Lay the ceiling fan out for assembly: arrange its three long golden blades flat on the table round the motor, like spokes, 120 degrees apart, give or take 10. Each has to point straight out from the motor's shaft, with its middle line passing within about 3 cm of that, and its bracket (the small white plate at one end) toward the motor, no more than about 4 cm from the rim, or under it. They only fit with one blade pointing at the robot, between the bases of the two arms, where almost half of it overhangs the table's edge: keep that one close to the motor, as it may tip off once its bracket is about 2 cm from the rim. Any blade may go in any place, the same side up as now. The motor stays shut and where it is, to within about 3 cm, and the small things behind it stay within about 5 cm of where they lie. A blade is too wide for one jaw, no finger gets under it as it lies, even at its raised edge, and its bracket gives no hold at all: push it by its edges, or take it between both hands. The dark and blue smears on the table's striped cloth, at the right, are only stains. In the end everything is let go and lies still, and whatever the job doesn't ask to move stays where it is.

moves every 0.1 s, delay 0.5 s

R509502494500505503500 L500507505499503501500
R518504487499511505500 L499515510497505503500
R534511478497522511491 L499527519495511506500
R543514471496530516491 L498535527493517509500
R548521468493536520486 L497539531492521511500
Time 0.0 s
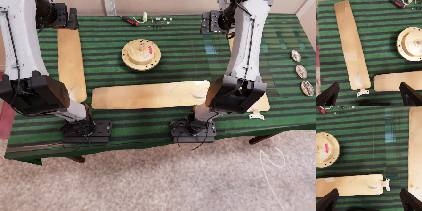C565 R558619383496588547600502503095 L426618378500588548600500501094

R547526469491539523491 L496538531493524512500
R544529470491540524486 L496535529494525512500
R543532471491542524491 L497534527494526512500
R542533471491543523486 L497534525493527511500
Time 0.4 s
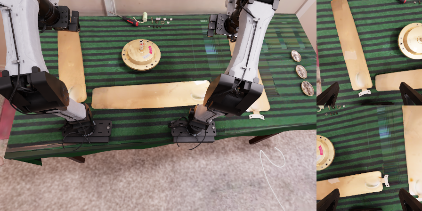C565 R567622380499589546599507488089 L426623380500590544600502496094

R542532472492544521490 L498535524492527510500
R543534472491545519485 L498537522491528509500
R545536472491546517490 L498537521491528509500
R550537472491547515484 L499537521493529508500
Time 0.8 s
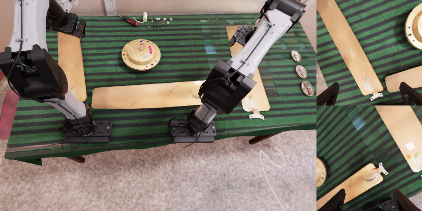C565 R587629370501593538581521445072 L425636388500594534596509474094

R554538470490549512488 L499536521494529507500
R558539469489549510491 L499537521496529507500
R561538468489549507500 L499540521497530507500
R563536468490548503500 L499543520497529507500
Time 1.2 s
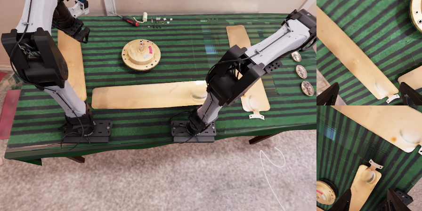C565 R603640361498596528542527413053 L424647395500597524585513449094

R564535467491547500500 L499543519497528507500
R558534468493542496500 L500540516497525505500
R553535469495538493500 L500538512497522504500
R543533475495531492500 L501533507496518503500
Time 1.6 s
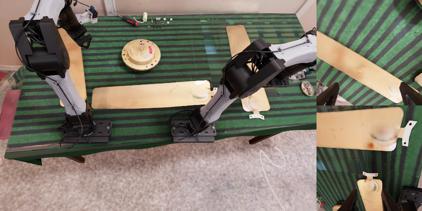C565 R620654352495598520493519402038 L423659402499598517568514428094

R534534480496526493500 L501531503495515502500
R522535487495519497500 L502527501494513501500
R514534490496515500500 L502526500493511501500
R510530492495511502500 L502524500493509500500
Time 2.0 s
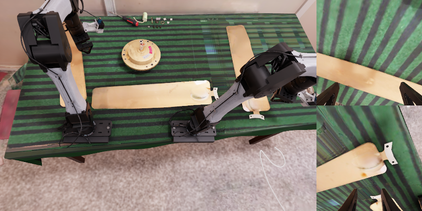C565 R639666342500599513450511414037 L423671407497599514547514413094

R507527493495509504500 L502521501494508500500
R504525494495507505500 L502518502495506500500
R503522495496506506500 L501516503495505500500
R504519496496504505500 L502516503495503499500
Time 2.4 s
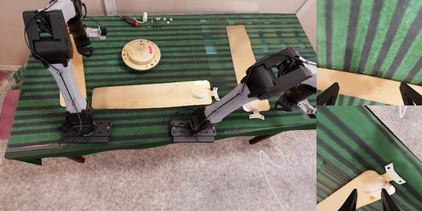C565 R648676338508599509432512428037 L422679409496599512534512407094

R504517497496502505500 L502517502495502499500
R501518496496502505500 L502518498494502499500
R497519495496501506500 L503518496494501499500
R496514495497501505500 L502512497495501499500
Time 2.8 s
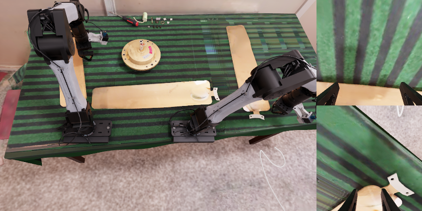C565 R650685337505600506426507433037 L422686409497600506528506404094

R497508496497501503500 L502507498497501499500
R498504497498501502500 L502503499
R498503497498501502500 L502502499
R498502496498501502500 L502502499
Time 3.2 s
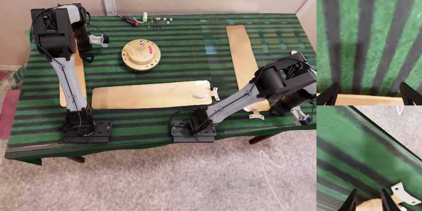C565 R651690337501600504425503434037 L422691409497600502527503404094

R497502496497500502500 L502502498
R497502496497500502500 L502502498
R497502497498500502500 L502501498
R498501498 L502501498
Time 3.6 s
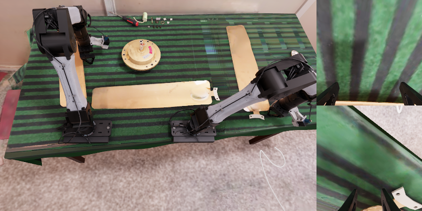C565 R651693337500600504425502434037 L422693409497600501527501404094

L502500498
L502500498
hold
hold
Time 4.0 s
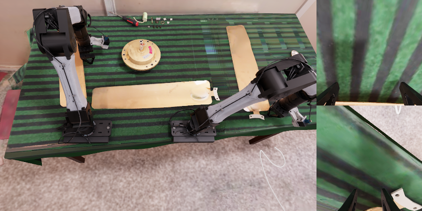C565 R650693336499600502424501435037 L422694409497600500527501404094

hold
hold
R495499503 L497500498
R489498506 L493499494
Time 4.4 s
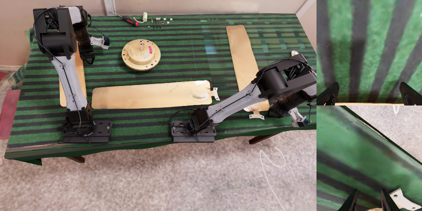C565 R650693336498600501424499435037 L423694409497600499526500403094

R488496510 L488497493
R489493514 L485496492
R498490521501500497500 L480493492
R501491525501500497500 L478491492502499500500
R501493529502500497500 L478492493502498500500
R500496532501500498500 L478492495502498501500
R498499536 L476492497503497501500
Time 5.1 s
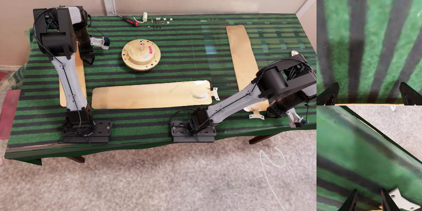C565 R648695336496600501424497435037 L422694408498600499525499403094

R497501539 L472492499503495501500
R496501540 L464493499503494501500
R495501539 L458494499503492502500
R495501533 L454495496502492502500
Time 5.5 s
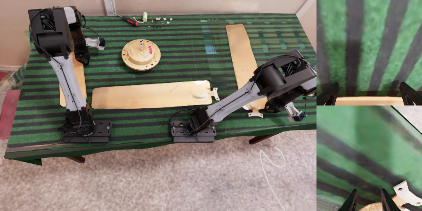C565 R648693343498600500424498435037 L417694407498600498526498403094

R495501527502502502500 L454498492501492502500
R495501516502502502500 L456500489499492502500
R496501510502501502500 L459502487499493502500
R502486500504503498500 L466502488499494502500
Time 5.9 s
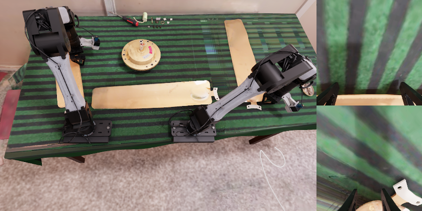C565 R647693355499600499425499434037 L409693406499600500530500405094

R509471494506504494500 L472501489499495502500
R509455491507504490500 L481501493499497502500
R509439490508504487500 L487501496
R486439490504495491491 L495488497501500503500
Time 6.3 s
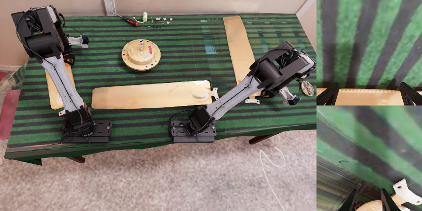C565 R647693360499600499424499435037 L398692405499600501537502407094

R462450492498486497491 L501476498504502504500
R440472487492479504488 L504460498508502506500
R432486482488476507492 L506445498511503508500
R430493480488473506488 L516442485507508507487
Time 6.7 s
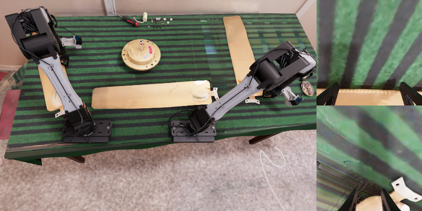C565 R649688359503600502423503437037 L392692403499600501541502409094

R434493477489472503491 L525448472501512505487
R438493477491472501490 L536469451493517502479
R442494479492471500494 L542485438489520501485
R445498480492471500490 L543495433491523502477
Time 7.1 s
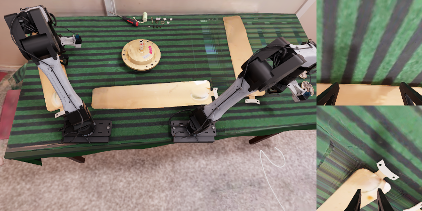C565 R640674356507600501429506430024 L392688402498600504540505409094

R446502480491471501494 L542497435495524504485
R448504480492472502500 L535497445499523505481
R450504481492473503500 L530498455502522506489
R452507481493474503500 L524502462502520506493
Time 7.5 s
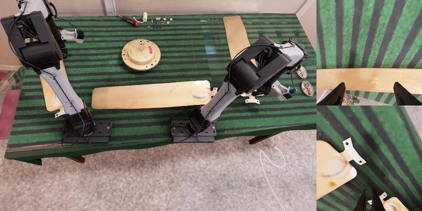C565 R618673350502600492449494414009 L401673396495600508528509404072

R454510482493474504500 L522505464502520506500
R464519484492478504500 L521509466501520506500
R476525487492481505500 L521512467501521505500
R488527491494487504500 L514518476501517505500
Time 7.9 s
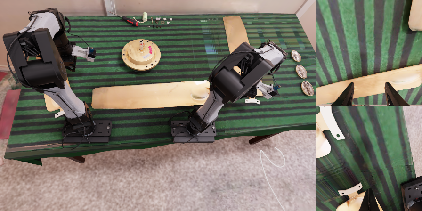C565 R599674344503599484478485404000 L418672374496600503500503400043

R496527496496490502500 L507524484501513504500
R499524500498492500500 L500527494500509504500
R500522501500492499500 L498528498500506504500
R501520501500493499500 L496524502501504503500
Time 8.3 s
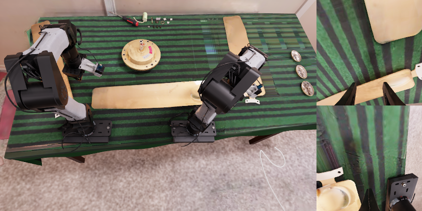C565 R586679339503597476501476403000 L428675362494600504478502403042

R501519501500494499500 L496522503502503503500
R501518501500495500500 L496519503503503503500
R500517500501496499500 L496518503503502503500
R500516500501497499500 L496517502502502503500
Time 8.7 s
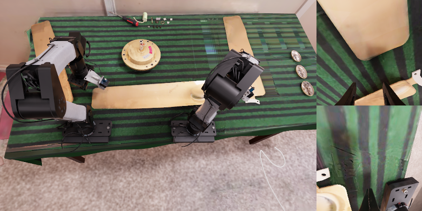C565 R584685338501596472508472404000 L430682357493600502467499406042

R499516499501497499500 L496516502502501503500
R500516499 L496515501502501503500
R500516498501499499500 L496515501502500502500
R501512498 L496514500502500502500
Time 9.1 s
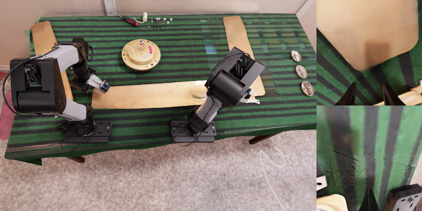C565 R584690338502596472512472405000 L431688357492600501464499407042

R500507498 L496514500
R500507499 L496510500
R500507499 L496507500
R500507499 L496506498
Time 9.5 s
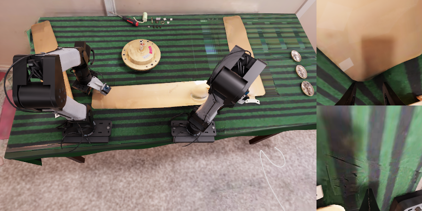C565 R584695338502596472512472405000 L431693358492600502463499407042

R500507499 L496506498
R500507499 L496506498
R500507499 L496506498
R500507499 L496506498
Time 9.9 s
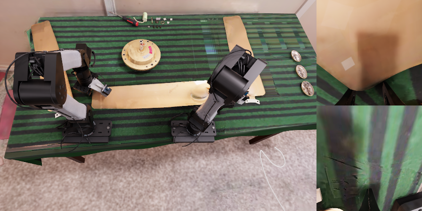C565 R584695338502596472512472405000 L431695358492600502462499407042

R500507499 L496506497
R500507499 L496506498
R500507499 L497506498
R500507499 L497506498
R500507499 L496506498
R500507499 L496506498
R500507499 L500501498
R500507499 L504496498
R500507499 L509496497
R500507499 L513496498
R500507499 L514497497502497501500
R500507499 L514497497502496502500
R500507499 L515497495502496501500
R500507499 L514498494502496501500
R500505500 L513498494502496501500
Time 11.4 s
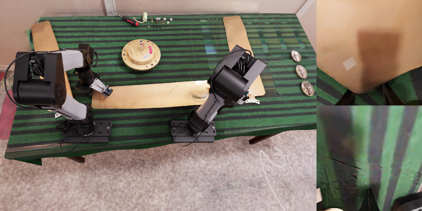C565 R584695338502596472512472405000 L433695358491600502459498409042

R499503502 L513499493501495501500
R499502506 L512499493501495501500
R499501511 L511499493501495500500
R498501516 L510499494501496500500
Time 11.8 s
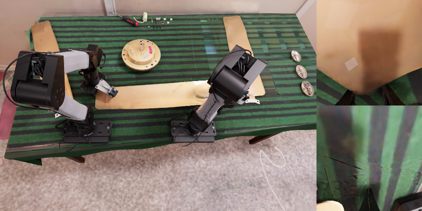C565 R584695338502596472512472405000 L439695357490600503457498410042

R498501521 L510499495501496500500
R499501522503500500500 L510500495501496500500
R500501521503500500500 L509500496501496500500
R502501521503499501500 L508500496501495500500
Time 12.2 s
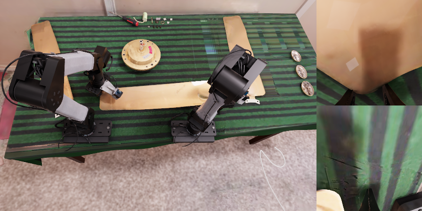C565 R584695338503596471513471405000 L444695356490599503457499410042

R503501520502497501500 L508500496501494500500
R505501520502497501500 L508500497501493499500
R505501519502496501500 L507500497501493499500
R505501520503495501500 L507499497501493499500
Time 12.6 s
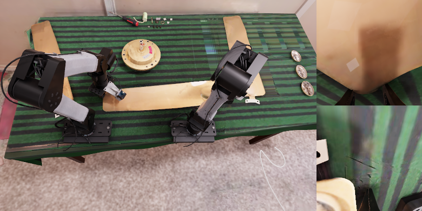C565 R585695343504595470514470406000 L447695355490599503456498410042

R504501520503495501500 L508499497501493499500
R504501521503494501500 L508499498501494499500
R504501521502494501500 L508499498501493499500
R503501521502493501500 L508499499501494499500
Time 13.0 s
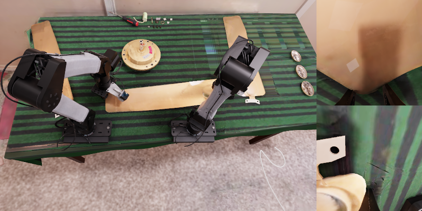C565 R587695349504595470516470406000 L450695354489599503458499409042

R503501521502493501500 L508499499501494499500
R502501520502493501500 L508499499501494499500
R503501520502494501500 L508499499501493499500
R502501520502494501500 L508499499501493499500
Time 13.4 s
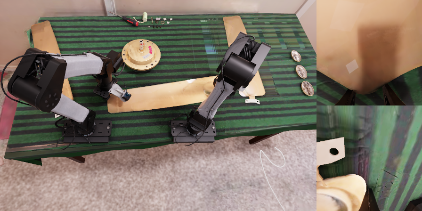C565 R589695354506595471519470406000 L452695352489599503461499408042

R501501520502493501500 L508499499501493499500
R500501520502493502500 L507499499501494499500
R500501520501493502500 L507499499502494499500
R499501515501495502500 L505499500502495499500
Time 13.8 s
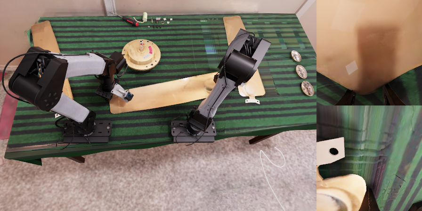C565 R591695360507595471523470407000 L454695352489599503463498407042

R497501509501496502500 L504499501502495499500
R495501503501497502500 L502499502502496499500
R495501502501497502500 L502499502502496499500
R495501502501497502500 L502499503502497499500
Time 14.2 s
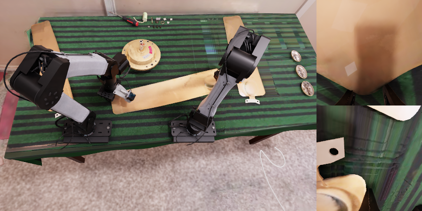C565 R593695365509596472528471408000 L456695351489599502466498406042

R495501502501498502500 L502499503502497499500
R495501502 L501499503
R496501502 L501499503
R497501501 L501499503
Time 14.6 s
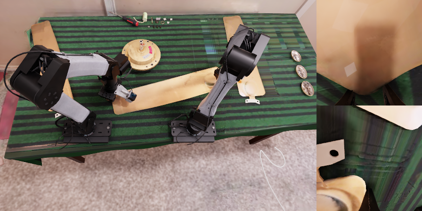C565 R593695368509596472529471409000 L457695350489599502468498405042

R498501501 L501499503
R498501500 L501499502
R498501500 L501499502
R498501500
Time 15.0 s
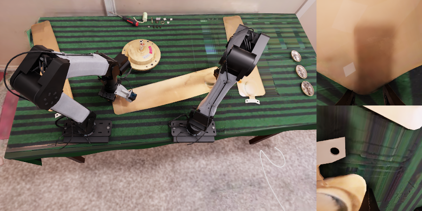C565 R593695368509596472531471410000 L457695350489599502470498405042

hold
hold
hold
hold
hold
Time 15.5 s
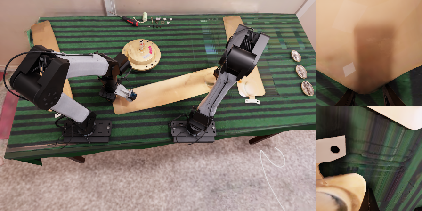C565 R593695368509596472532471410000 L457695350489599502471499404042

hold
hold
R499501505500499501500 L501500499
R500501509500498501500 L502500498499499500500
R501501514500496501500 L505500497
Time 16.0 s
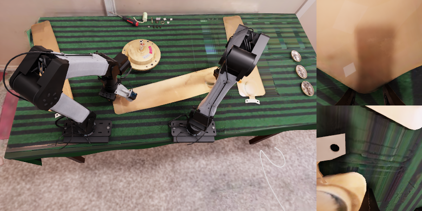C565 R593695368510596473532471410000 L457694351489599503471500404042

R503501519500495500500 L506500496499498500500
R506500522500495499500 L508500496499497500500
R508500524500494498500 L508500496499496500500
R510501524500494498500 L508501495499496500500
R511501524500494497500 L508501494499495500500
R512501523500494497500 L508501494498495501500
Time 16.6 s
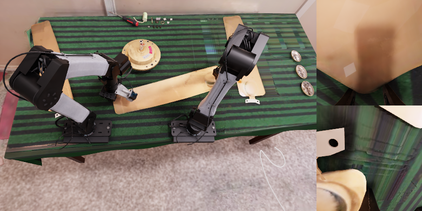C565 R592695370508596473533472410000 L458694351489599503471500404042

R512501524500494496500 L508501494498495501500
R513501524501494496500 L508501494498495501500
R513501524501494496500 L508502493498496501500
R512501524501494496500 L507502492498496501500
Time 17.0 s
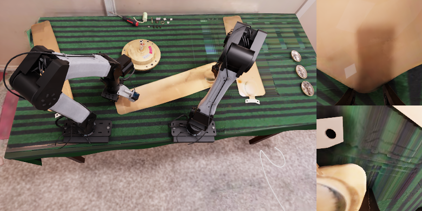C565 R591695375508596473539472412000 L460694350490599504473501404042

R512501524500493495500 L507502492497495501500
R512501524500493495500 L507502492497495501500
R512501523500493495500 L507502492497495501500
R511501522500494495500 L507502490497495501500
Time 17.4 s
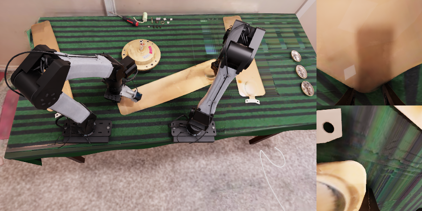C565 R591695380508596473543473414000 L463694349490599505477502403042

R511501521500494495500 L507501490497495501500
R510501521500493496500 L507502489497495501500
R509501521499493496500 L507502489497495501500
R508501521499493496500 L506502488497495501500
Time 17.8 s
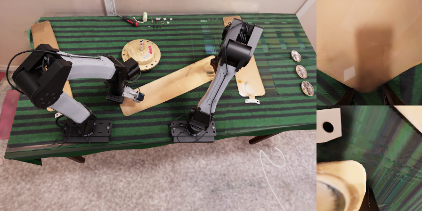C565 R591695387509596475548474416000 L466694347490599504480502402042

R507501520499493495500 L506502488497495502500
R507501519499493495500 L506502487497495502500
R507501519499493495500 L506502487497494502500
R506501519499492496500 L506502487497494502500
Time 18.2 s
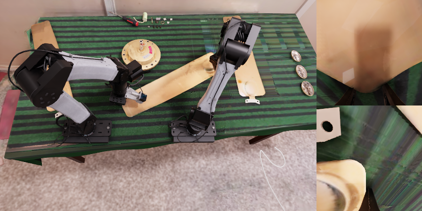C565 R591695392510597477553475419000 L468694345491599504483502401042

R506501519499492496500 L506502486497493502500
R506501518499492495500 L506501486497493502500
R505501518498492495500 L506502486497492502500
R505501517498493495500 L505502486497492502500
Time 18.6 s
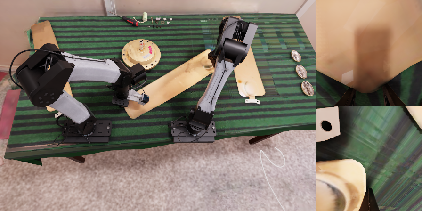C565 R590695398512597478558475422000 L471694343491600504487503401042

R505501517498493495500 L505502486497492503500
R505502516498493495500 L506502486497492503500
R504501516498493495500 L506502487497491503500
R504501516498493495500 L506502487498491502500
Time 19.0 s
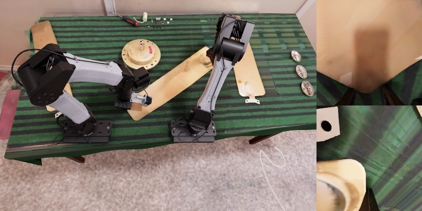C565 R589695403513597480563476426000 L474694340491600503491503400042

R503502516498493496500 L505501487498491502500
R503502515498493496500 L506501488498492502500
R503502514498493495500 L506501489498492503500
R503501513498493495500 L506502489498492503500
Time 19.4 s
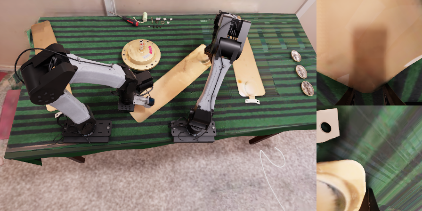C565 R587695408515597481568476430000 L477694337491600502497502400042

R502502514498493495500 L506502489498492503500
R502502514498493495500 L506502489498492503500
R502502513498493495500 L506502490498492503500
R502502512498493495500 L506502490498492503500
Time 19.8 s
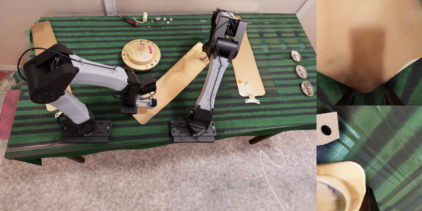C565 R585695412516597482572476435000 L479694333492600502504502400042

R502502512498493496500 L505502491498493502500
R502502512498493496500 L506502491498493502500
R502502512498494496500 L506502491499493502500
R502502512498494495500 L507502491499493503500
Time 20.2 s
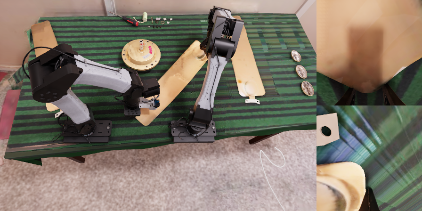C565 R583695417517597483576476439000 L482694331492600501511502401042

R501502511498494495500 L507502492499493503500
R501502510498494495500 L506502493499493503500
R501502510498494495500 L506502493499493503500
R504502507498496495500 L503502495499495502500
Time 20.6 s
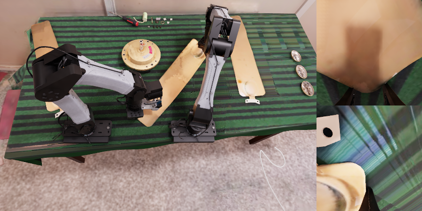C565 R580695420518597485580476444000 L485694329492600500517501401042

R506502504498497495500 L500503496499497503500
R509502501498498495500 L498503498499498503500
R509502500498499495500 L498503498
R509502500498499495500 L498503498
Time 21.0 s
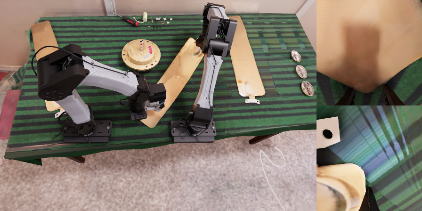C565 R578695424519597486583477449000 L488694326492600499523501403042

R509502500498499495500 L498502499
R509502500498499495500 L498502499
R509502500498500496500 L498501499
R508502500499500497500
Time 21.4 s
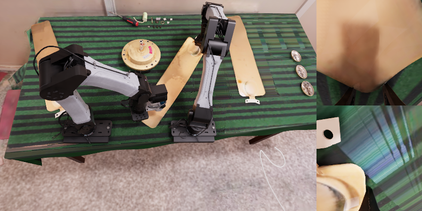C565 R577695425519597487584477450000 L489694326492600498526501403042

R507502499
R505502498
R503502498
R501502499
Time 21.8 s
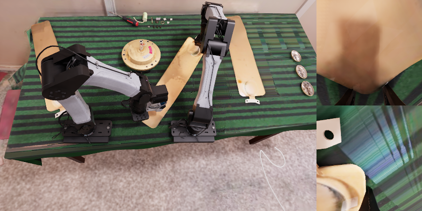C565 R577695425521597486584475452000 L489694326490600498526500404042

R501502498
R501502498
R500502498
R500502498
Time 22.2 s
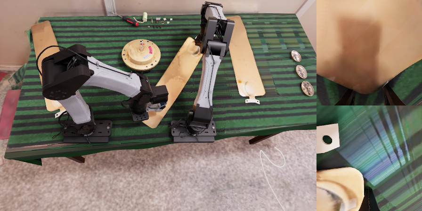C565 R578695426523596486584473452000 L489694325490599498526500404042

R500502498
R500502498
R500502498
R500502498
R500502499
R504488498502501500500 L497489500500500498500
R508474498505502499500 L493478499501500497500
R510465496507502499514 L490463498501500496500
R513455494508503499506 L489452498501500497500
R510441499511500500506 L479452508501488498500
R506430504514498502500 L468455518501477499500
R493440514513492505512 L454470528500464501500
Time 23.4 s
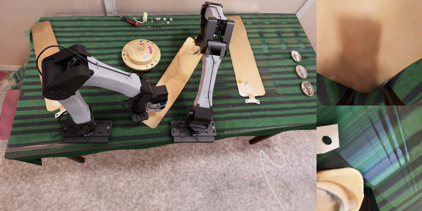C565 R578695426524596486584473452000 L488693325489599498526500404042

R483455521511489507510 L449481532501456501500
R474467532511485509514 L448491529500454500500
R469474536510484509509 L448496525500453500500
R464483537510483509513 L448500519500453500500
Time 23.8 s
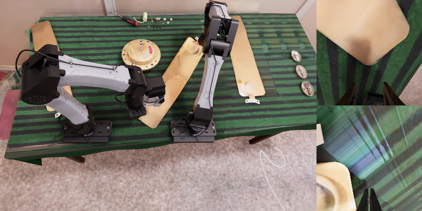C565 R582689424524596489583473450006 L486680326496600499531500405042

R462490534509483508509 L450501515499453499500
R465483530513484506511 L451503509499454498495
R470472532519486505506 L451504506499454498495
R473471534523487504500 L453505500498454498500
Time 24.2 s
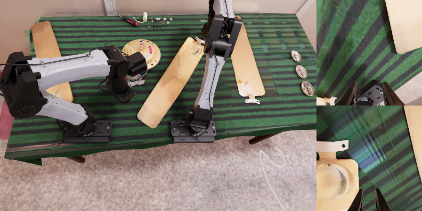C565 R581678431522598502587481455023 L472673338499600499570501429042

R473468536525488504500 L455505498498454498500
R472463542529487503500 L457506494497454498500
R471463547530487503500 L458507491497454498500
R471469546528487503500 L460509487496454498500
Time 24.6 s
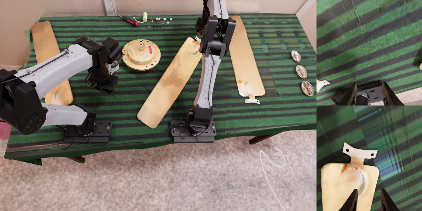C565 R571679440516598511595488470039 L453672345500600500598500480038

R473472545527488503500 L461510485496454498500
R477485537521490503500 L464513483495455497500
R481495530515491504500 L465516482494456497500
R485493525512493504500 L475523485495466497500
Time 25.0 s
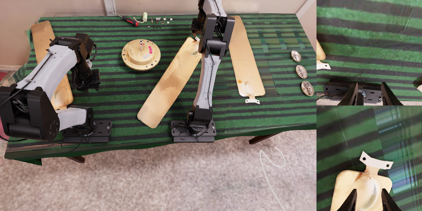C565 R567681445513596524597492477039 L440672346502600499597498526038

R487497520508494504500 L483527490497474498500
R488503514504495504500 L492528496500485499500
R488506511502495504500 L495527500501489500500
R489502511503496504500 L497525502502493500500
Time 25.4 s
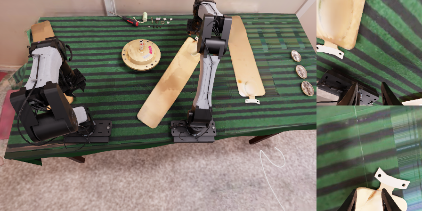C565 R562686452511592537599495485039 L426674342505600496571499570038

R489497512504496504500 L497524502502495500500
R490493513505497504500 L497523501502496501500
R490496512504497504500 L498523501502497501500
R490498511503497504500 L498521501502498501500
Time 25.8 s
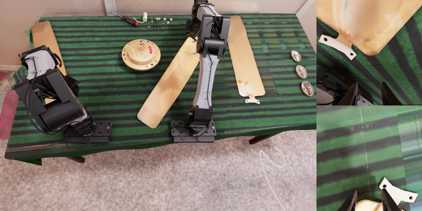C565 R561690455509591540599496488039 L421681338509599492550502587038

R491500510502497504500 L498520501
R491500508502497504500 L498514501
R491500506501498504500 L499509500
R491500504501498504500 L499506499
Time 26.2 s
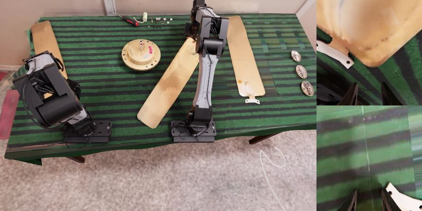C565 R560694455508592539599496489039 L420688338510599493547502588038

R491500505501498504500 L500505498
R491500504501498504500 L501505497
R491500504501498504500 L501505496
R491500503501498503500 L501504496
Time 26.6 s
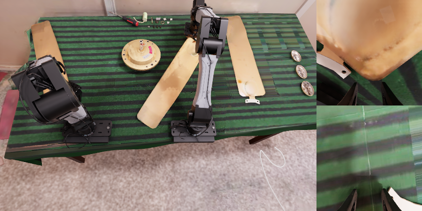C565 R560694456508592540599496490039 L420692339509599494547501588038

R492500502501498503500 L500502498
R494500502
R495500501
R497499500
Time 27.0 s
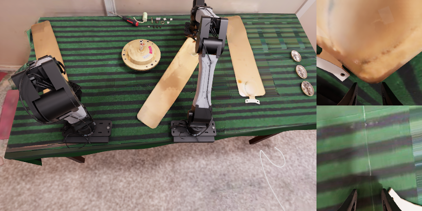C565 R560694457507591540599497490039 L420693339509599494546501589038

R498499500
hold
hold
hold
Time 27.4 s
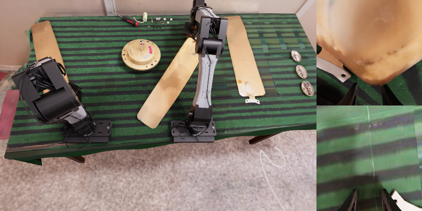C565 R559694457504591541600499491039 L420694338510599494545501589038

hold
R498493494 L495497506501500501500
R497487488 L489495512503500502500
R497488483 L485495515503500502500
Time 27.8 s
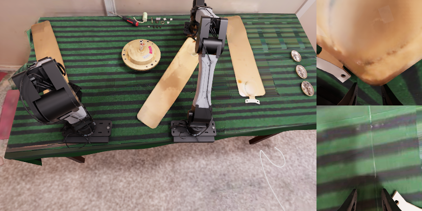C565 R559694458504591541600500491039 L420694339509599495545501589038

R496489480 L481495518503500503500
R496489479 L483496521504501505500
R496489480 L485496523505502507500
R496489479 L485496526506501509500
R495489479 L483496530505501510500
R495490477 L479496537506500510500
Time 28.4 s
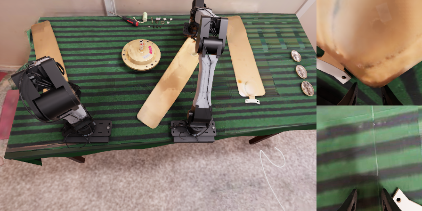C565 R557694456503591542600500492039 L418693340509599495544500590038

R495490477 L476495543506499510500
R494490477 L475495544505499508500
R494490477 L476496543504499506500
R494491476 L482499532502499503500
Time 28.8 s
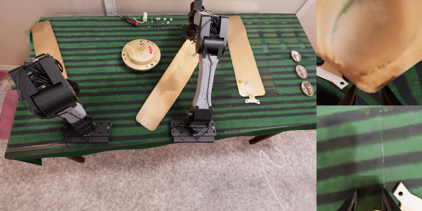C565 R555694451503591541600500494039 L416693343506600497544500590038

R494491475 L488503522499499500500
R494491474 L493502514
R493491473 L495501511
R493491473 L496499510
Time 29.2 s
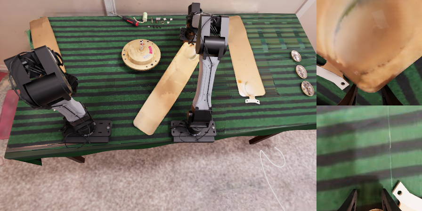C565 R552694446503591541600499494039 L411693352501600499544500590038

R493492473 L496498510502501502500
R494492472500503500500 L496498510502500502500
R494492472 L496498510502500502500
R493492471 L496499509
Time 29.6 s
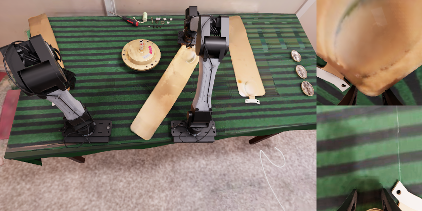C565 R549694440503591542600500495039 L409694357503600497544501590038

R493492471 L497499507
R493493471 L498500504
R493493470500503500500 L499500502
R494493471
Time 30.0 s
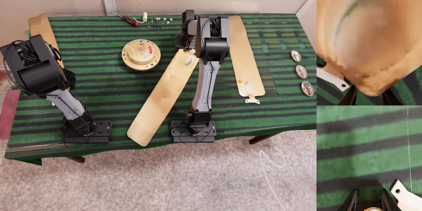C565 R545694433502591542600500495039 L408694357502600497543501590038

R494494470499503500500
R494494470499503500500
R494494470499503500500
R494495470500504500500
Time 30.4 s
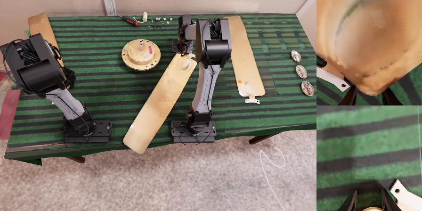C565 R541694425502591542600500496039 L408694359501600499543501590038

R494495470500504500500
R494496470499504500500
R494496470499504500500
R495497469499504500500
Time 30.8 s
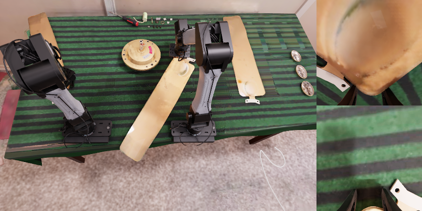C565 R537694418502591542600499497039 L408694359501600499543501590038

R495497468499504500500
R495498468498504500500
R495498468498504500500
R496499468498504500500
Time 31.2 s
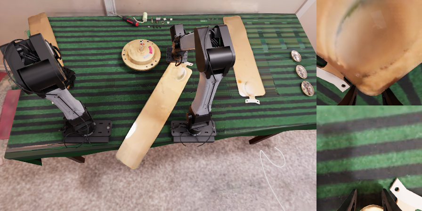C565 R533694410502591542600499497039 L408694359501600499543501590038

R496499467498504500500
R496499467498504500500
R496499467498504500500
R497500467498504500500
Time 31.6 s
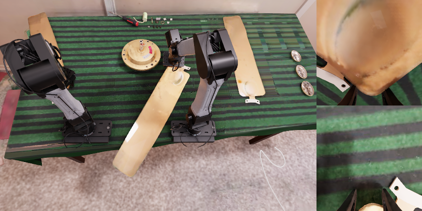C565 R529694403502590543600499498040 L408694359501600499543501590038

R498500467497505500500
R498501467497505500500
R498501466497505500500
R499501465497504500500
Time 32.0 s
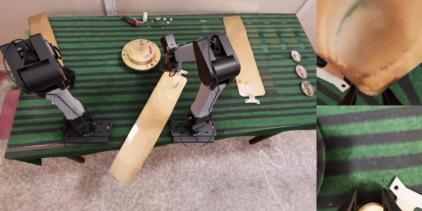C565 R525694396501590544600499499040 L408694359501600499543501590038

R500501465497504499500
R499501471497505500500
R498500477497505499500
R502500484497505500500
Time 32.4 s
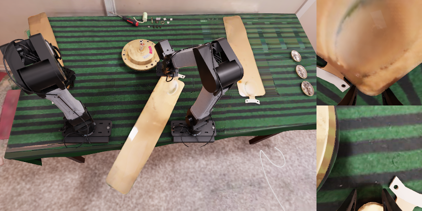C565 R521693388501590544600499499040 L408694359501600499543501590038

R506500488497505500500
R508500491497505500500
R508500491497504500500
R508500491497504500500
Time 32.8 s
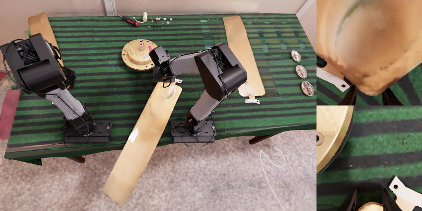C565 R517694381500590544600499500040 L408694359501600499543501590038

R508500491497503500500
R507500492497503499500
R506500494
R505500497
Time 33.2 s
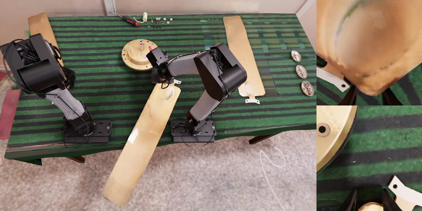C565 R516694380501590544600499499040 L408694359501600499543501590038

R504500498
R503500500
hold
hold
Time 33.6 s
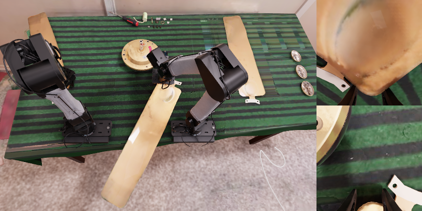C565 R517693378502591542600500497040 L408694359501600499543501590038

hold
R503493509505501503500 L504489499502502501500
R506486518509503505500 L509479499503504502500
R503466526513502507500 L511465497503505502500
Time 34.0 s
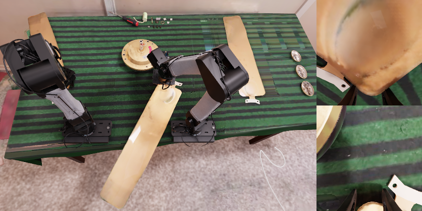C565 R518694377502591541600499496040 L408694359501600499543501590038

R497447536517500507500 L512456495502504501500
R496437529517490502492 L494454496500504502491
R500435520514481496492 L479456497498505504491
R510450501504477489489 L465471501494507504488
R518464489495475484493 L455485503490508502493
R520477484488476483490 L449497508487512501487
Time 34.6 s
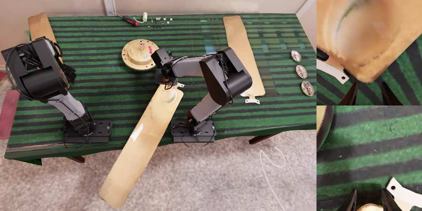C565 R521692378502591542600502493040 L409687361498600503547498588038

R520483483483477483493 L446500511487515501490
R519485482483476484489 L442498514490519504488
R520487480484474486493 L440497515491522505493
R525495473483472487491 L443500513492522507491
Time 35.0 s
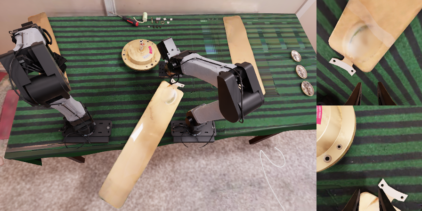C565 R523677379498587548600499507028 L401674364492600505550499587024

R528501467482470488494 L447503511493522508500
R529500466483469490491 L451506510495521509500
R530501465484468491500 L451506511497520511500
R528505469484469493500 L457510511498519511500
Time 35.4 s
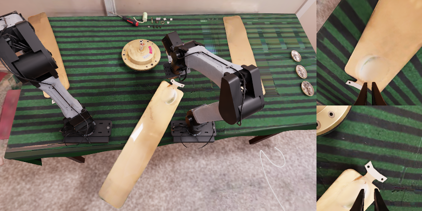C565 R530674371505595531595486529015 L382674371489599497560510579006

R525509473485470495500 L463514510498517510500
R516514484487473497500 L474518508497515507500
R509517493490475498500 L482521505496512504500
R503517503493478499500 L489521502496509501500
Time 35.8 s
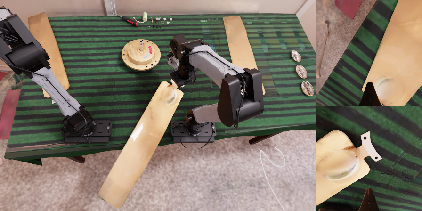C565 R540676360512599512582484555000 L366676376480598493573519565000

R500518509496481500500 L493521500495507499500
R499516514499485501500 L497520498495506498500
R498515516501487501500 L498519498495505498500
R498514517502489501500 L498516499496504498500
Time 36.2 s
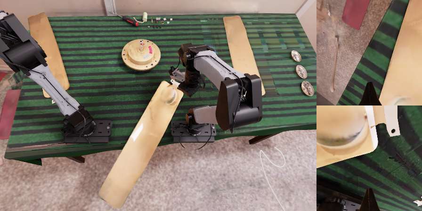C565 R548680349517599496565492575000 L357680379471596495581527552000

R498513517503490501500 L498516499497503498500
R498513516504493501500 L498515500497502497500
R498512516505495501500 L498514500498501497500
R499512516505497501500 L498512500498501497500
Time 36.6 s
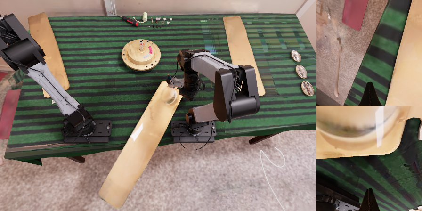C565 R549686346519597487552501585000 L356686380471595492584529545000

R498511516506497501500 L499512499498500497500
R497511515506497501500 L500512501499501497500
R496511515506496501500 L502513502499501497500
R496508515505496500500 L502509502
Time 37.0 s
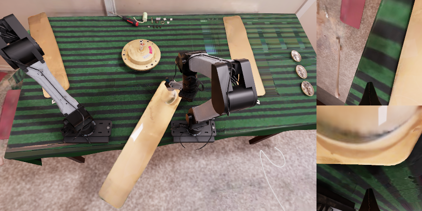C565 R549691346519597486546504589000 L355691380473596489586529542000

R497505515505497500500 L501506502
R497505515505497501500 L500505500
R497505515505497501500 L500505500
R497505515505498501500 L501505500
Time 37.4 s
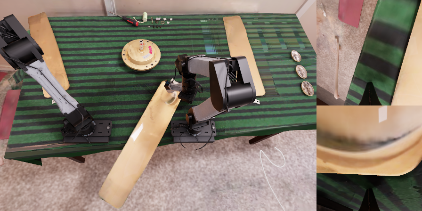C565 R549694346519597486545504589000 L355695380474596488587528541000

R497505515505498501500 L501505501
R497505515505498501500 L501505501
R497505515505498501500 L502505501
R497505515505498501500 L502504500
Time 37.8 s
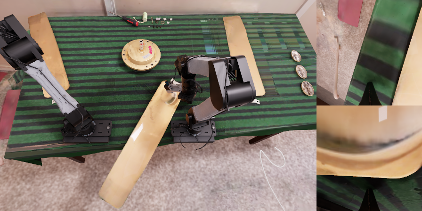C565 R549695346520597486544504590000 L355695380475596487587528541000

R497505515505498501500 L502504500
R497505515505498501500 L502504500
R497505515505498501500 L502504500
R497505515506498501500 L502504500
R493503515506498501500 L505502501
R490501515505498501500 L508500503
R484501515505499501500 L513500505
R479501514505500502500 L517500506
R474501517505500504500 L522500508
R471501520506500505500 L526500508
R470501524506499506500 L528500505500497498500
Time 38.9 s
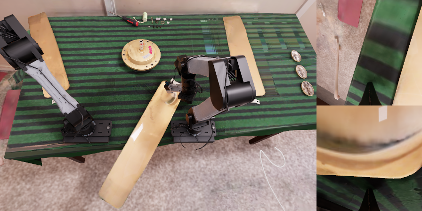C565 R549695346520597486543504590000 L355695380475596487587528540000

R470501527506497507500 L531500503500495497500
R469501530506496507500 L534501503500493496500
R469501532507494507500 L537501504501493495500
R468501533508493507500 L538500503501492494500
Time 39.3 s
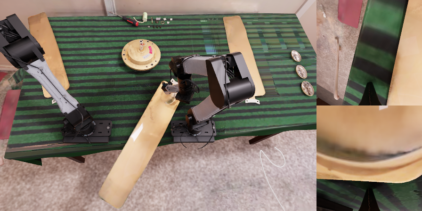C565 R546695346525596486541502591000 L357695382473596487587529539000

R468501533508493507500 L538500502501492493500
R467501534508493507500 L539501501501492493500
R467501533508492507500 L540501501501492492500
R467501532508492507500 L541500501500492492500
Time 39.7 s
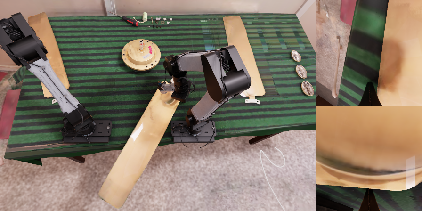C565 R542695348526596485538504592000 L360695385470594486585533542000

R467501531507491507500 L541501501500492492500
R467500531507491507500 L541500500500492492500
R466501530507491507500 L540500500500492492500
R467500528507490507500 L538500500500491492500
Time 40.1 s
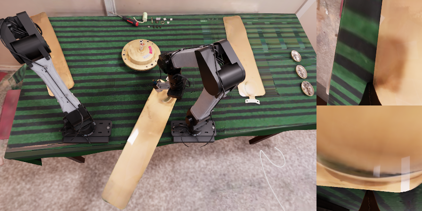C565 R537695351526596487532505595000 L365695388470594486582533547000

R467500527506490506500 L538500500499491493500
R467500526506490506500 L538500501499492493500
R467500526505490506500 L536500502499492493500
R467500524505490506500 L534500502499492494500
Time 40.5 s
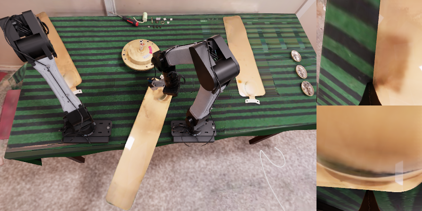C565 R531695356526596489525504597000 L372695391471595485579532553000

R467500523505490505500 L531500503499491494500
R467500522505490505500 L530500503499491495500
R467500521504490505500 L529500504499491495500
R468500520504490505500 L529500505499491496500
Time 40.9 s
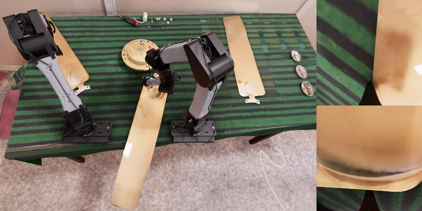C565 R526695359525596492518504598000 L378695393473595485577530557000

R468500520504490505500 L529500506499491496500
R468500518504490505500 L529500507499491496500
R469500517504490505500 L529500507500491496500
R474500515504493505500 L528500507500491496500
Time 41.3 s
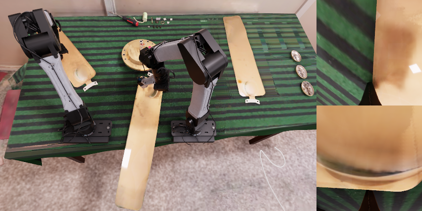C565 R519695362525597494509503600000 L385695395476596484573529562000

R480500514503495505500 L528500508500491496500
R484500513503496504500 L526500508500492497500
R485500512503497504500 L526500508500492497500
R485500512503497504500 L525500508500492497500
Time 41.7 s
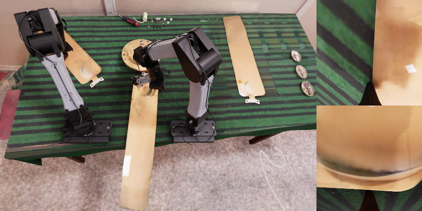C565 R514695363525597496502503600000 L390695398478596482570529565000

R485500512504497504500 L524500509500492497500
R487500511503498504500 L522500508500492497500
R491500508503498503500 L522500508500493497500
R495500504 L522500508500493497500
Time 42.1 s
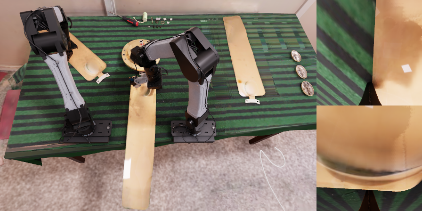C565 R512695364525597497499503600000 L395695401480596481566528570000

R498500502 L522500509501493497500
L521500509501494498500
L520500509501494498500
L519500509501494498500
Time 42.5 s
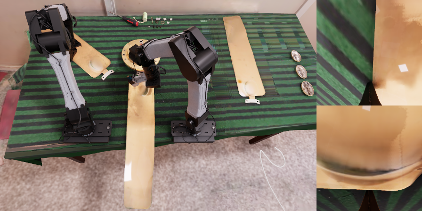C565 R509695366522597499497501600000 L399695404481596479562528573000

L518500509501494498500
L518500509501494498500
L518500510501494498500
L517500510501494499500
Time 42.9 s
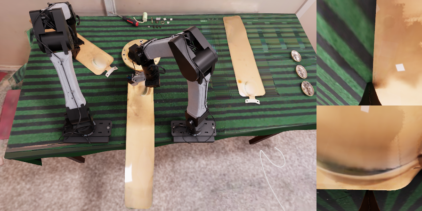C565 R509695367521598500496500600000 L403695406483596478559528576000

L517500510501495499500
L516500509501495499500
L516500509502495499500
L515500509502495499500
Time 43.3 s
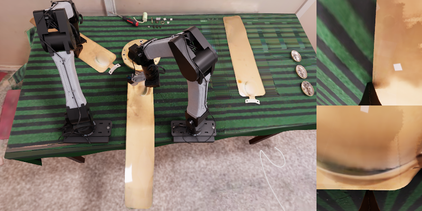C565 R509695367521598501496500600000 L406695409484596477556528578000

L515500509502495499500
L515500510501495499500
L514500510501495499500
L514500509501496499500
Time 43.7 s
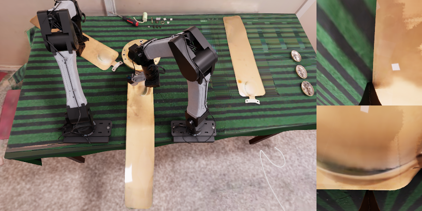C565 R508695367521598501496500600000 L408695411485596477553528580000

L513500509502496499500
L513500508502496499500
L513500509501496499500
L513500509501496500500
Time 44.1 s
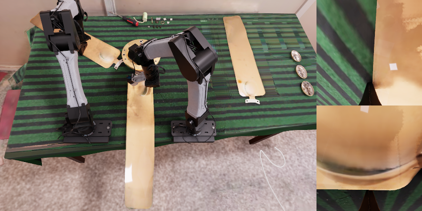C565 R508695367521598501496500600000 L410695413486596476551527582000

L513500509501496500500
L512500508501496500500
L512500508501496500500
L511500508501497500500
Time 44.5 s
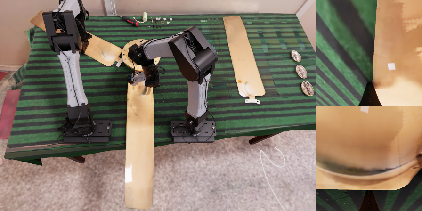C565 R508695367521598501496500600000 L412695415487596476548527583000

L512500508501497500500
L512500508502497500500
L511500508501496500500
L511500508501496500500
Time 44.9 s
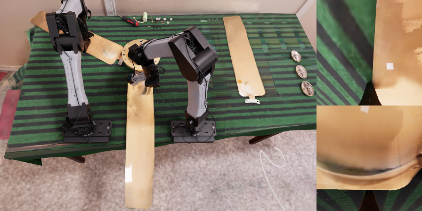C565 R508695367521598501496500600000 L414695417488596476546527584000

L511500508501496500500
L510500505501497500500
L508500504
L507500503
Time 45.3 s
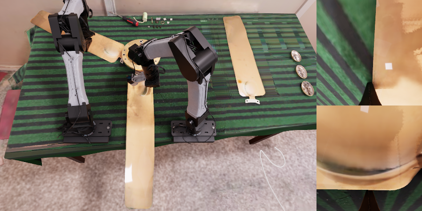C565 R508695367521598501496500600000 L416695419488596476545527585000

L507500503
L507500503
L507500503
L506500503
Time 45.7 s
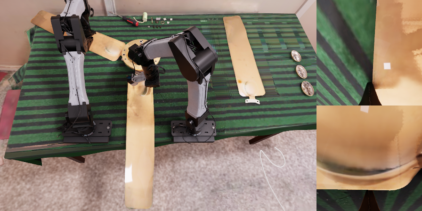C565 R508695367521598501496500600000 L417695421489596476542526587000

L504500502
L502500501
hold
hold
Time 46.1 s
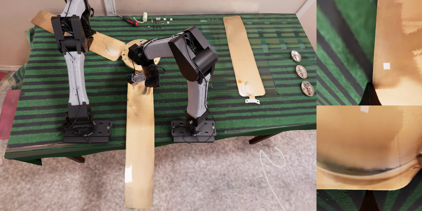C565 R508695367521598501496500600000 L417695421489597476542526587000

hold
R505488501503502503500 L498486498502500500500
R509476502507503506500 L496472497505499501500
R512460501510505508500 L495464493505499501514
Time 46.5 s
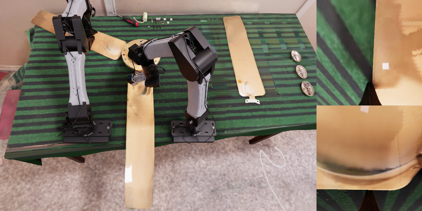C565 R508695367521598501496500600000 L419695422489597477541525587000

R514448500512507509500 L493456491506499501506
R532449501508517505500 L491444490507502501516
R551456498503526500500 L489434490509504501511
R572472498497537496500 L489428484511508501536
R580482498495544495500 L489427479512511500527
R582488499499547498500 L488433470513513500540
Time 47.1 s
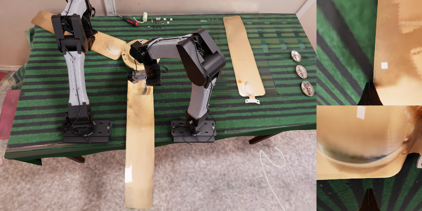C565 R509688368514599508497493600000 L419695421491597478541523588005

R580490499503548500500 L486439468515513500528
R577491497507548501500 L486446463515514501538
R574493497507548501500 L486450464516514502523
R573499498506548502500 L487451462517514503512
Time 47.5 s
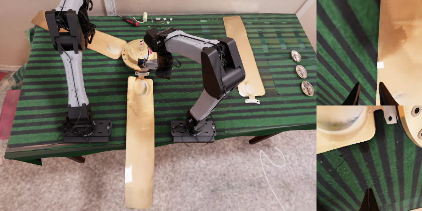C565 R522676370513599509525488596000 L421683420493599486545516588038

R573503500506548502500 L488451460518514503500
R574503503507547503500 L488456455516512503500
R574502506507546504500 L488462452513511503500
R575498511509544504500 L489473466509508503500
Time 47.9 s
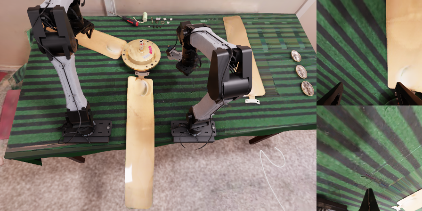C565 R548673373516599504570486570000 L421669409495600498555504583088

R576495514511542503500 L490483480505505503500
R576496513510539503500 L491489490503503504500
R575498512509537503500 L491492491502502504500
R575499511508534504500 L491492490501501504500
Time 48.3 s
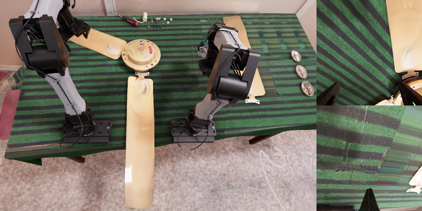C565 R573675373516599499596485525000 L420659396497599512564492576093

R574500509507533504500 L491491490501501504500
R574500508506531504500 L491490491501500504500
R572501506505529505500 L493491492501500503500
R568501504505526505500 L496495494
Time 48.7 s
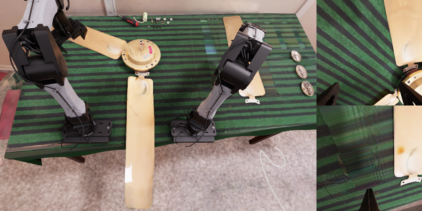C565 R599675377513599500597487479000 L420655392498598517568488573094

R563502501504524505500 L498499496
R553503498505521503500 L499502498
R546504498505518502500 L500502499
R532510496504514501500
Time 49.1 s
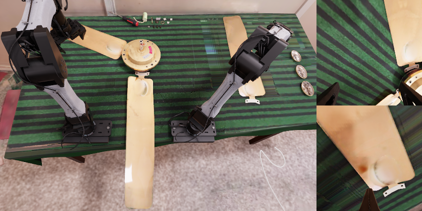C565 R626676382513599503584491447000 L418654391497598519569488572094

R525515498504512501500
R513521497502509503500
R511522499502507503500
R509521499501506503500
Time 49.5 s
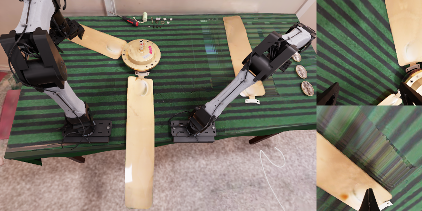C565 R649677385513599506570495429000 L418653390495598519569489572094

R508519498501505503500
R507517498501504502500
R506516497500504502500
R506515497500503502500
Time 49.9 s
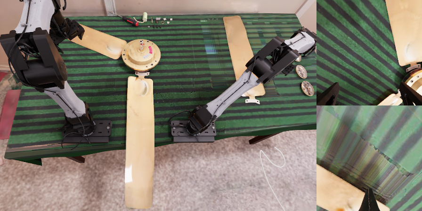C565 R655682385512599506563497422000 L418653390495598519569490572094

R506516497500503502500
R506510497
R505504497
R506499497
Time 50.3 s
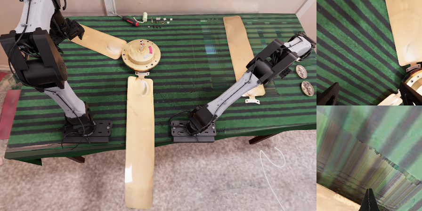C565 R656689385508600505561499420000 L418653390495598519569490572094

R506498497
R506498497
R506498497
R505498497
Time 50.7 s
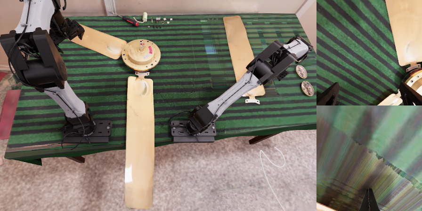C565 R656694385506600503560499420000 L418653390495598519569490572094

R503499498
hold
hold
hold
hold
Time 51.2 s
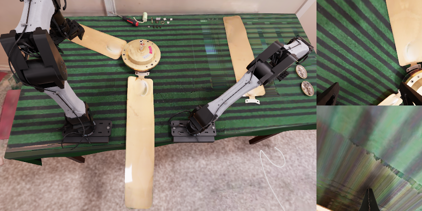C565 R657694385506600504559499419000 L418653390496598518569490572094

R495490501501499499500
R491479501502499497500
R486480500502500497500
R484478501502500497500
R484481502502500496500
R483486505502499497500
R479489504501498498500
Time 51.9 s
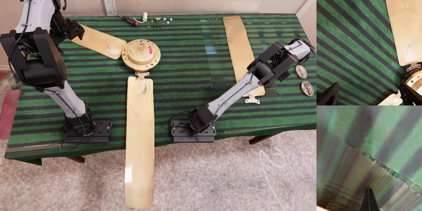C565 R657694384506600504558500419000 L418653390495598518569490572094

R479488504501497498500
R477487502501497498500
R473488501500496499500
R469490501500495500500
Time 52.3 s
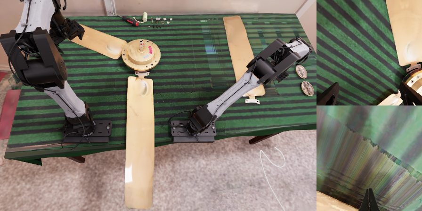C565 R652692382506600504557500418000 L418653390496598518569490572094

R467491501499495500500
R465491502499494500500
R463491502500494500500
R460492502500493500500
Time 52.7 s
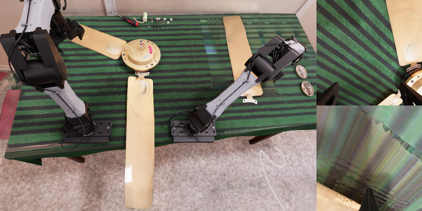C565 R646692382506600505559500419000 L418653390496598518569490572094

R458492502500492500500
R456492504500491500500
R454493506499490500500
R451493507499489501500
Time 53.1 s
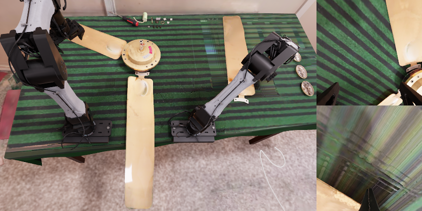C565 R638692382505600503562500421000 L418653390496598518569490572094

R451494507499488501500
R451494507500487500500
R451494507500487500500
R452494509500487500500
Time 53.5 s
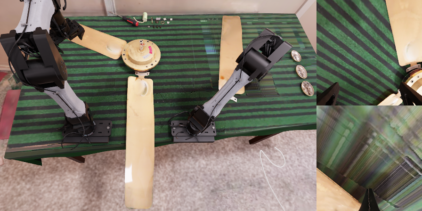C565 R623692382503600502569500427000 L418653390496598518569490572094

R452494511500486500500
R453495512500486500500
R453495511500486501500
R454494512500485500500
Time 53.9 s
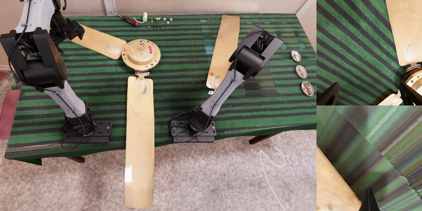C565 R610693384501600500577499436000 L418653390496598518569490572094

R454494513501485500500
R456495519501484500500
R458496524501484500500
R458498525501484500500
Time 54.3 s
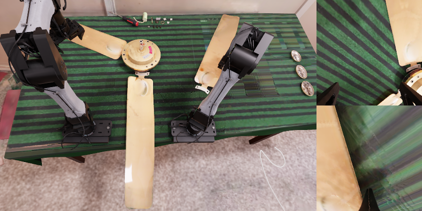C565 R596693389501600499586499448000 L418653390496598518569490572094

R458500524500484501500
R457503520498485501500
R458503520498485501500
R458501521498486501500
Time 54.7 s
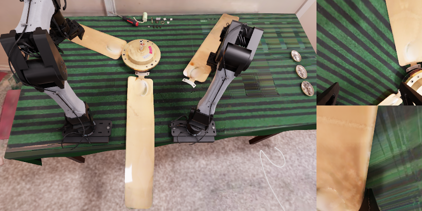C565 R582692394501600500593499463000 L418653390496598518569490572094

R459500521499486500500
R460500521499487500500
R461500521499488500500
R464501521499489500500
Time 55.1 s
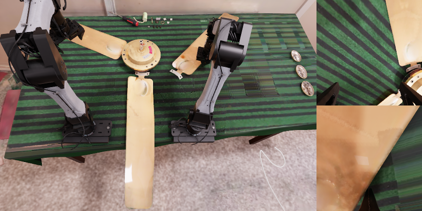C565 R568692404501600502598499481000 L418653390496598518569490572094

R467501521499490500500
R470501518498491500500
R472501517498492500500
R477501513498494500500
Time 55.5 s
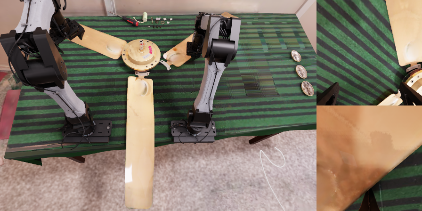C565 R557692412501600503600499493000 L418653390496598518569490572094

R480501509498495500500
R487501502498496500500
R492501497498497500500
R498489489499499500500
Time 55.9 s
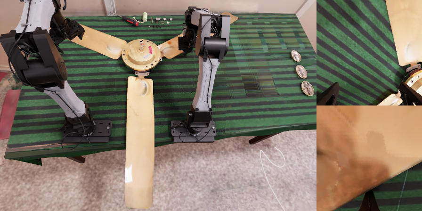C565 R547692421500600505600499502000 L418653390496598518569490572094

R501477484501499500500
R502462482502500500514
R504447483504500500505
R502434482507500500540
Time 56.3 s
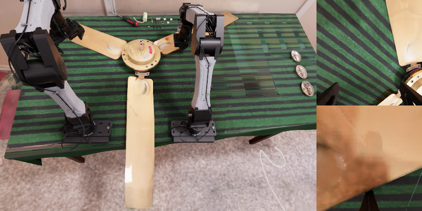C565 R542692426500600506600500506000 L418653390496598518569490572094

R501430474507499501540
R499439459508498501540
R497450446508497500540
R497472456504497500540
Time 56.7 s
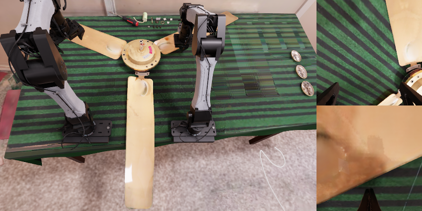C565 R542688423500600506600500506005 L418653390496598518569490572094

R498485478503498500525
R497496494501498499508
R497502495
R497502495
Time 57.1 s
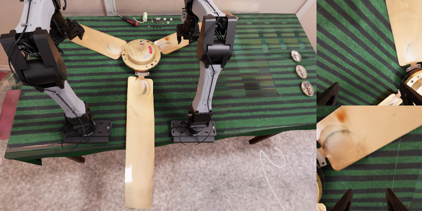C565 R543669416499599516600500507061 L418653390496598518569490572094

R497502495
R497501496
R499499498
R500497499
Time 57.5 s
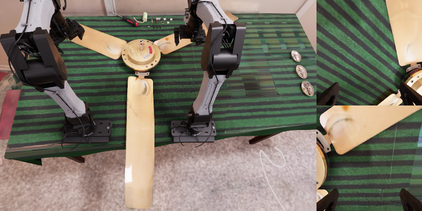C565 R543663409498598519600500507094 L418653390496598518569490572094

R501497500
R501496500
R500496500
R500497500
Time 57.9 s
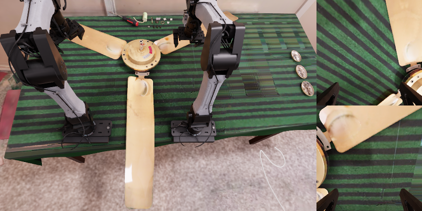C565 R542664408498598517600500508094 L418653390496598518569490572094

hold
hold
hold
hold
hold
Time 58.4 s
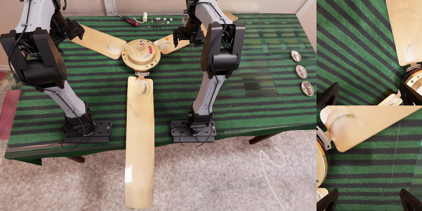C565 R542664408498598518600500508094 L418653390496598518569490572094

hold
hold
hold
hold
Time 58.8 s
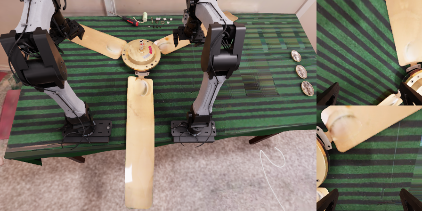C565 R542663408498598518600500508094 L418653390496598518569490572094

hold
hold
hold
hold
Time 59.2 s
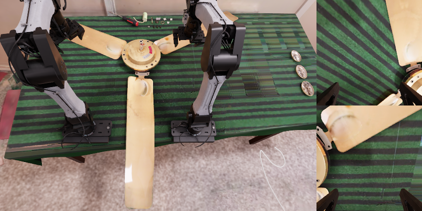C565 R542663408498598518600500508094 L418653390496598518569490572094

hold
hold
hold
hold
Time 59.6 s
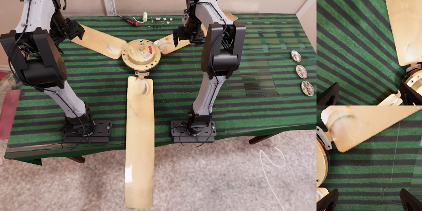C565 R542663408498598518600500508094 L418653390496598518569490572094

done
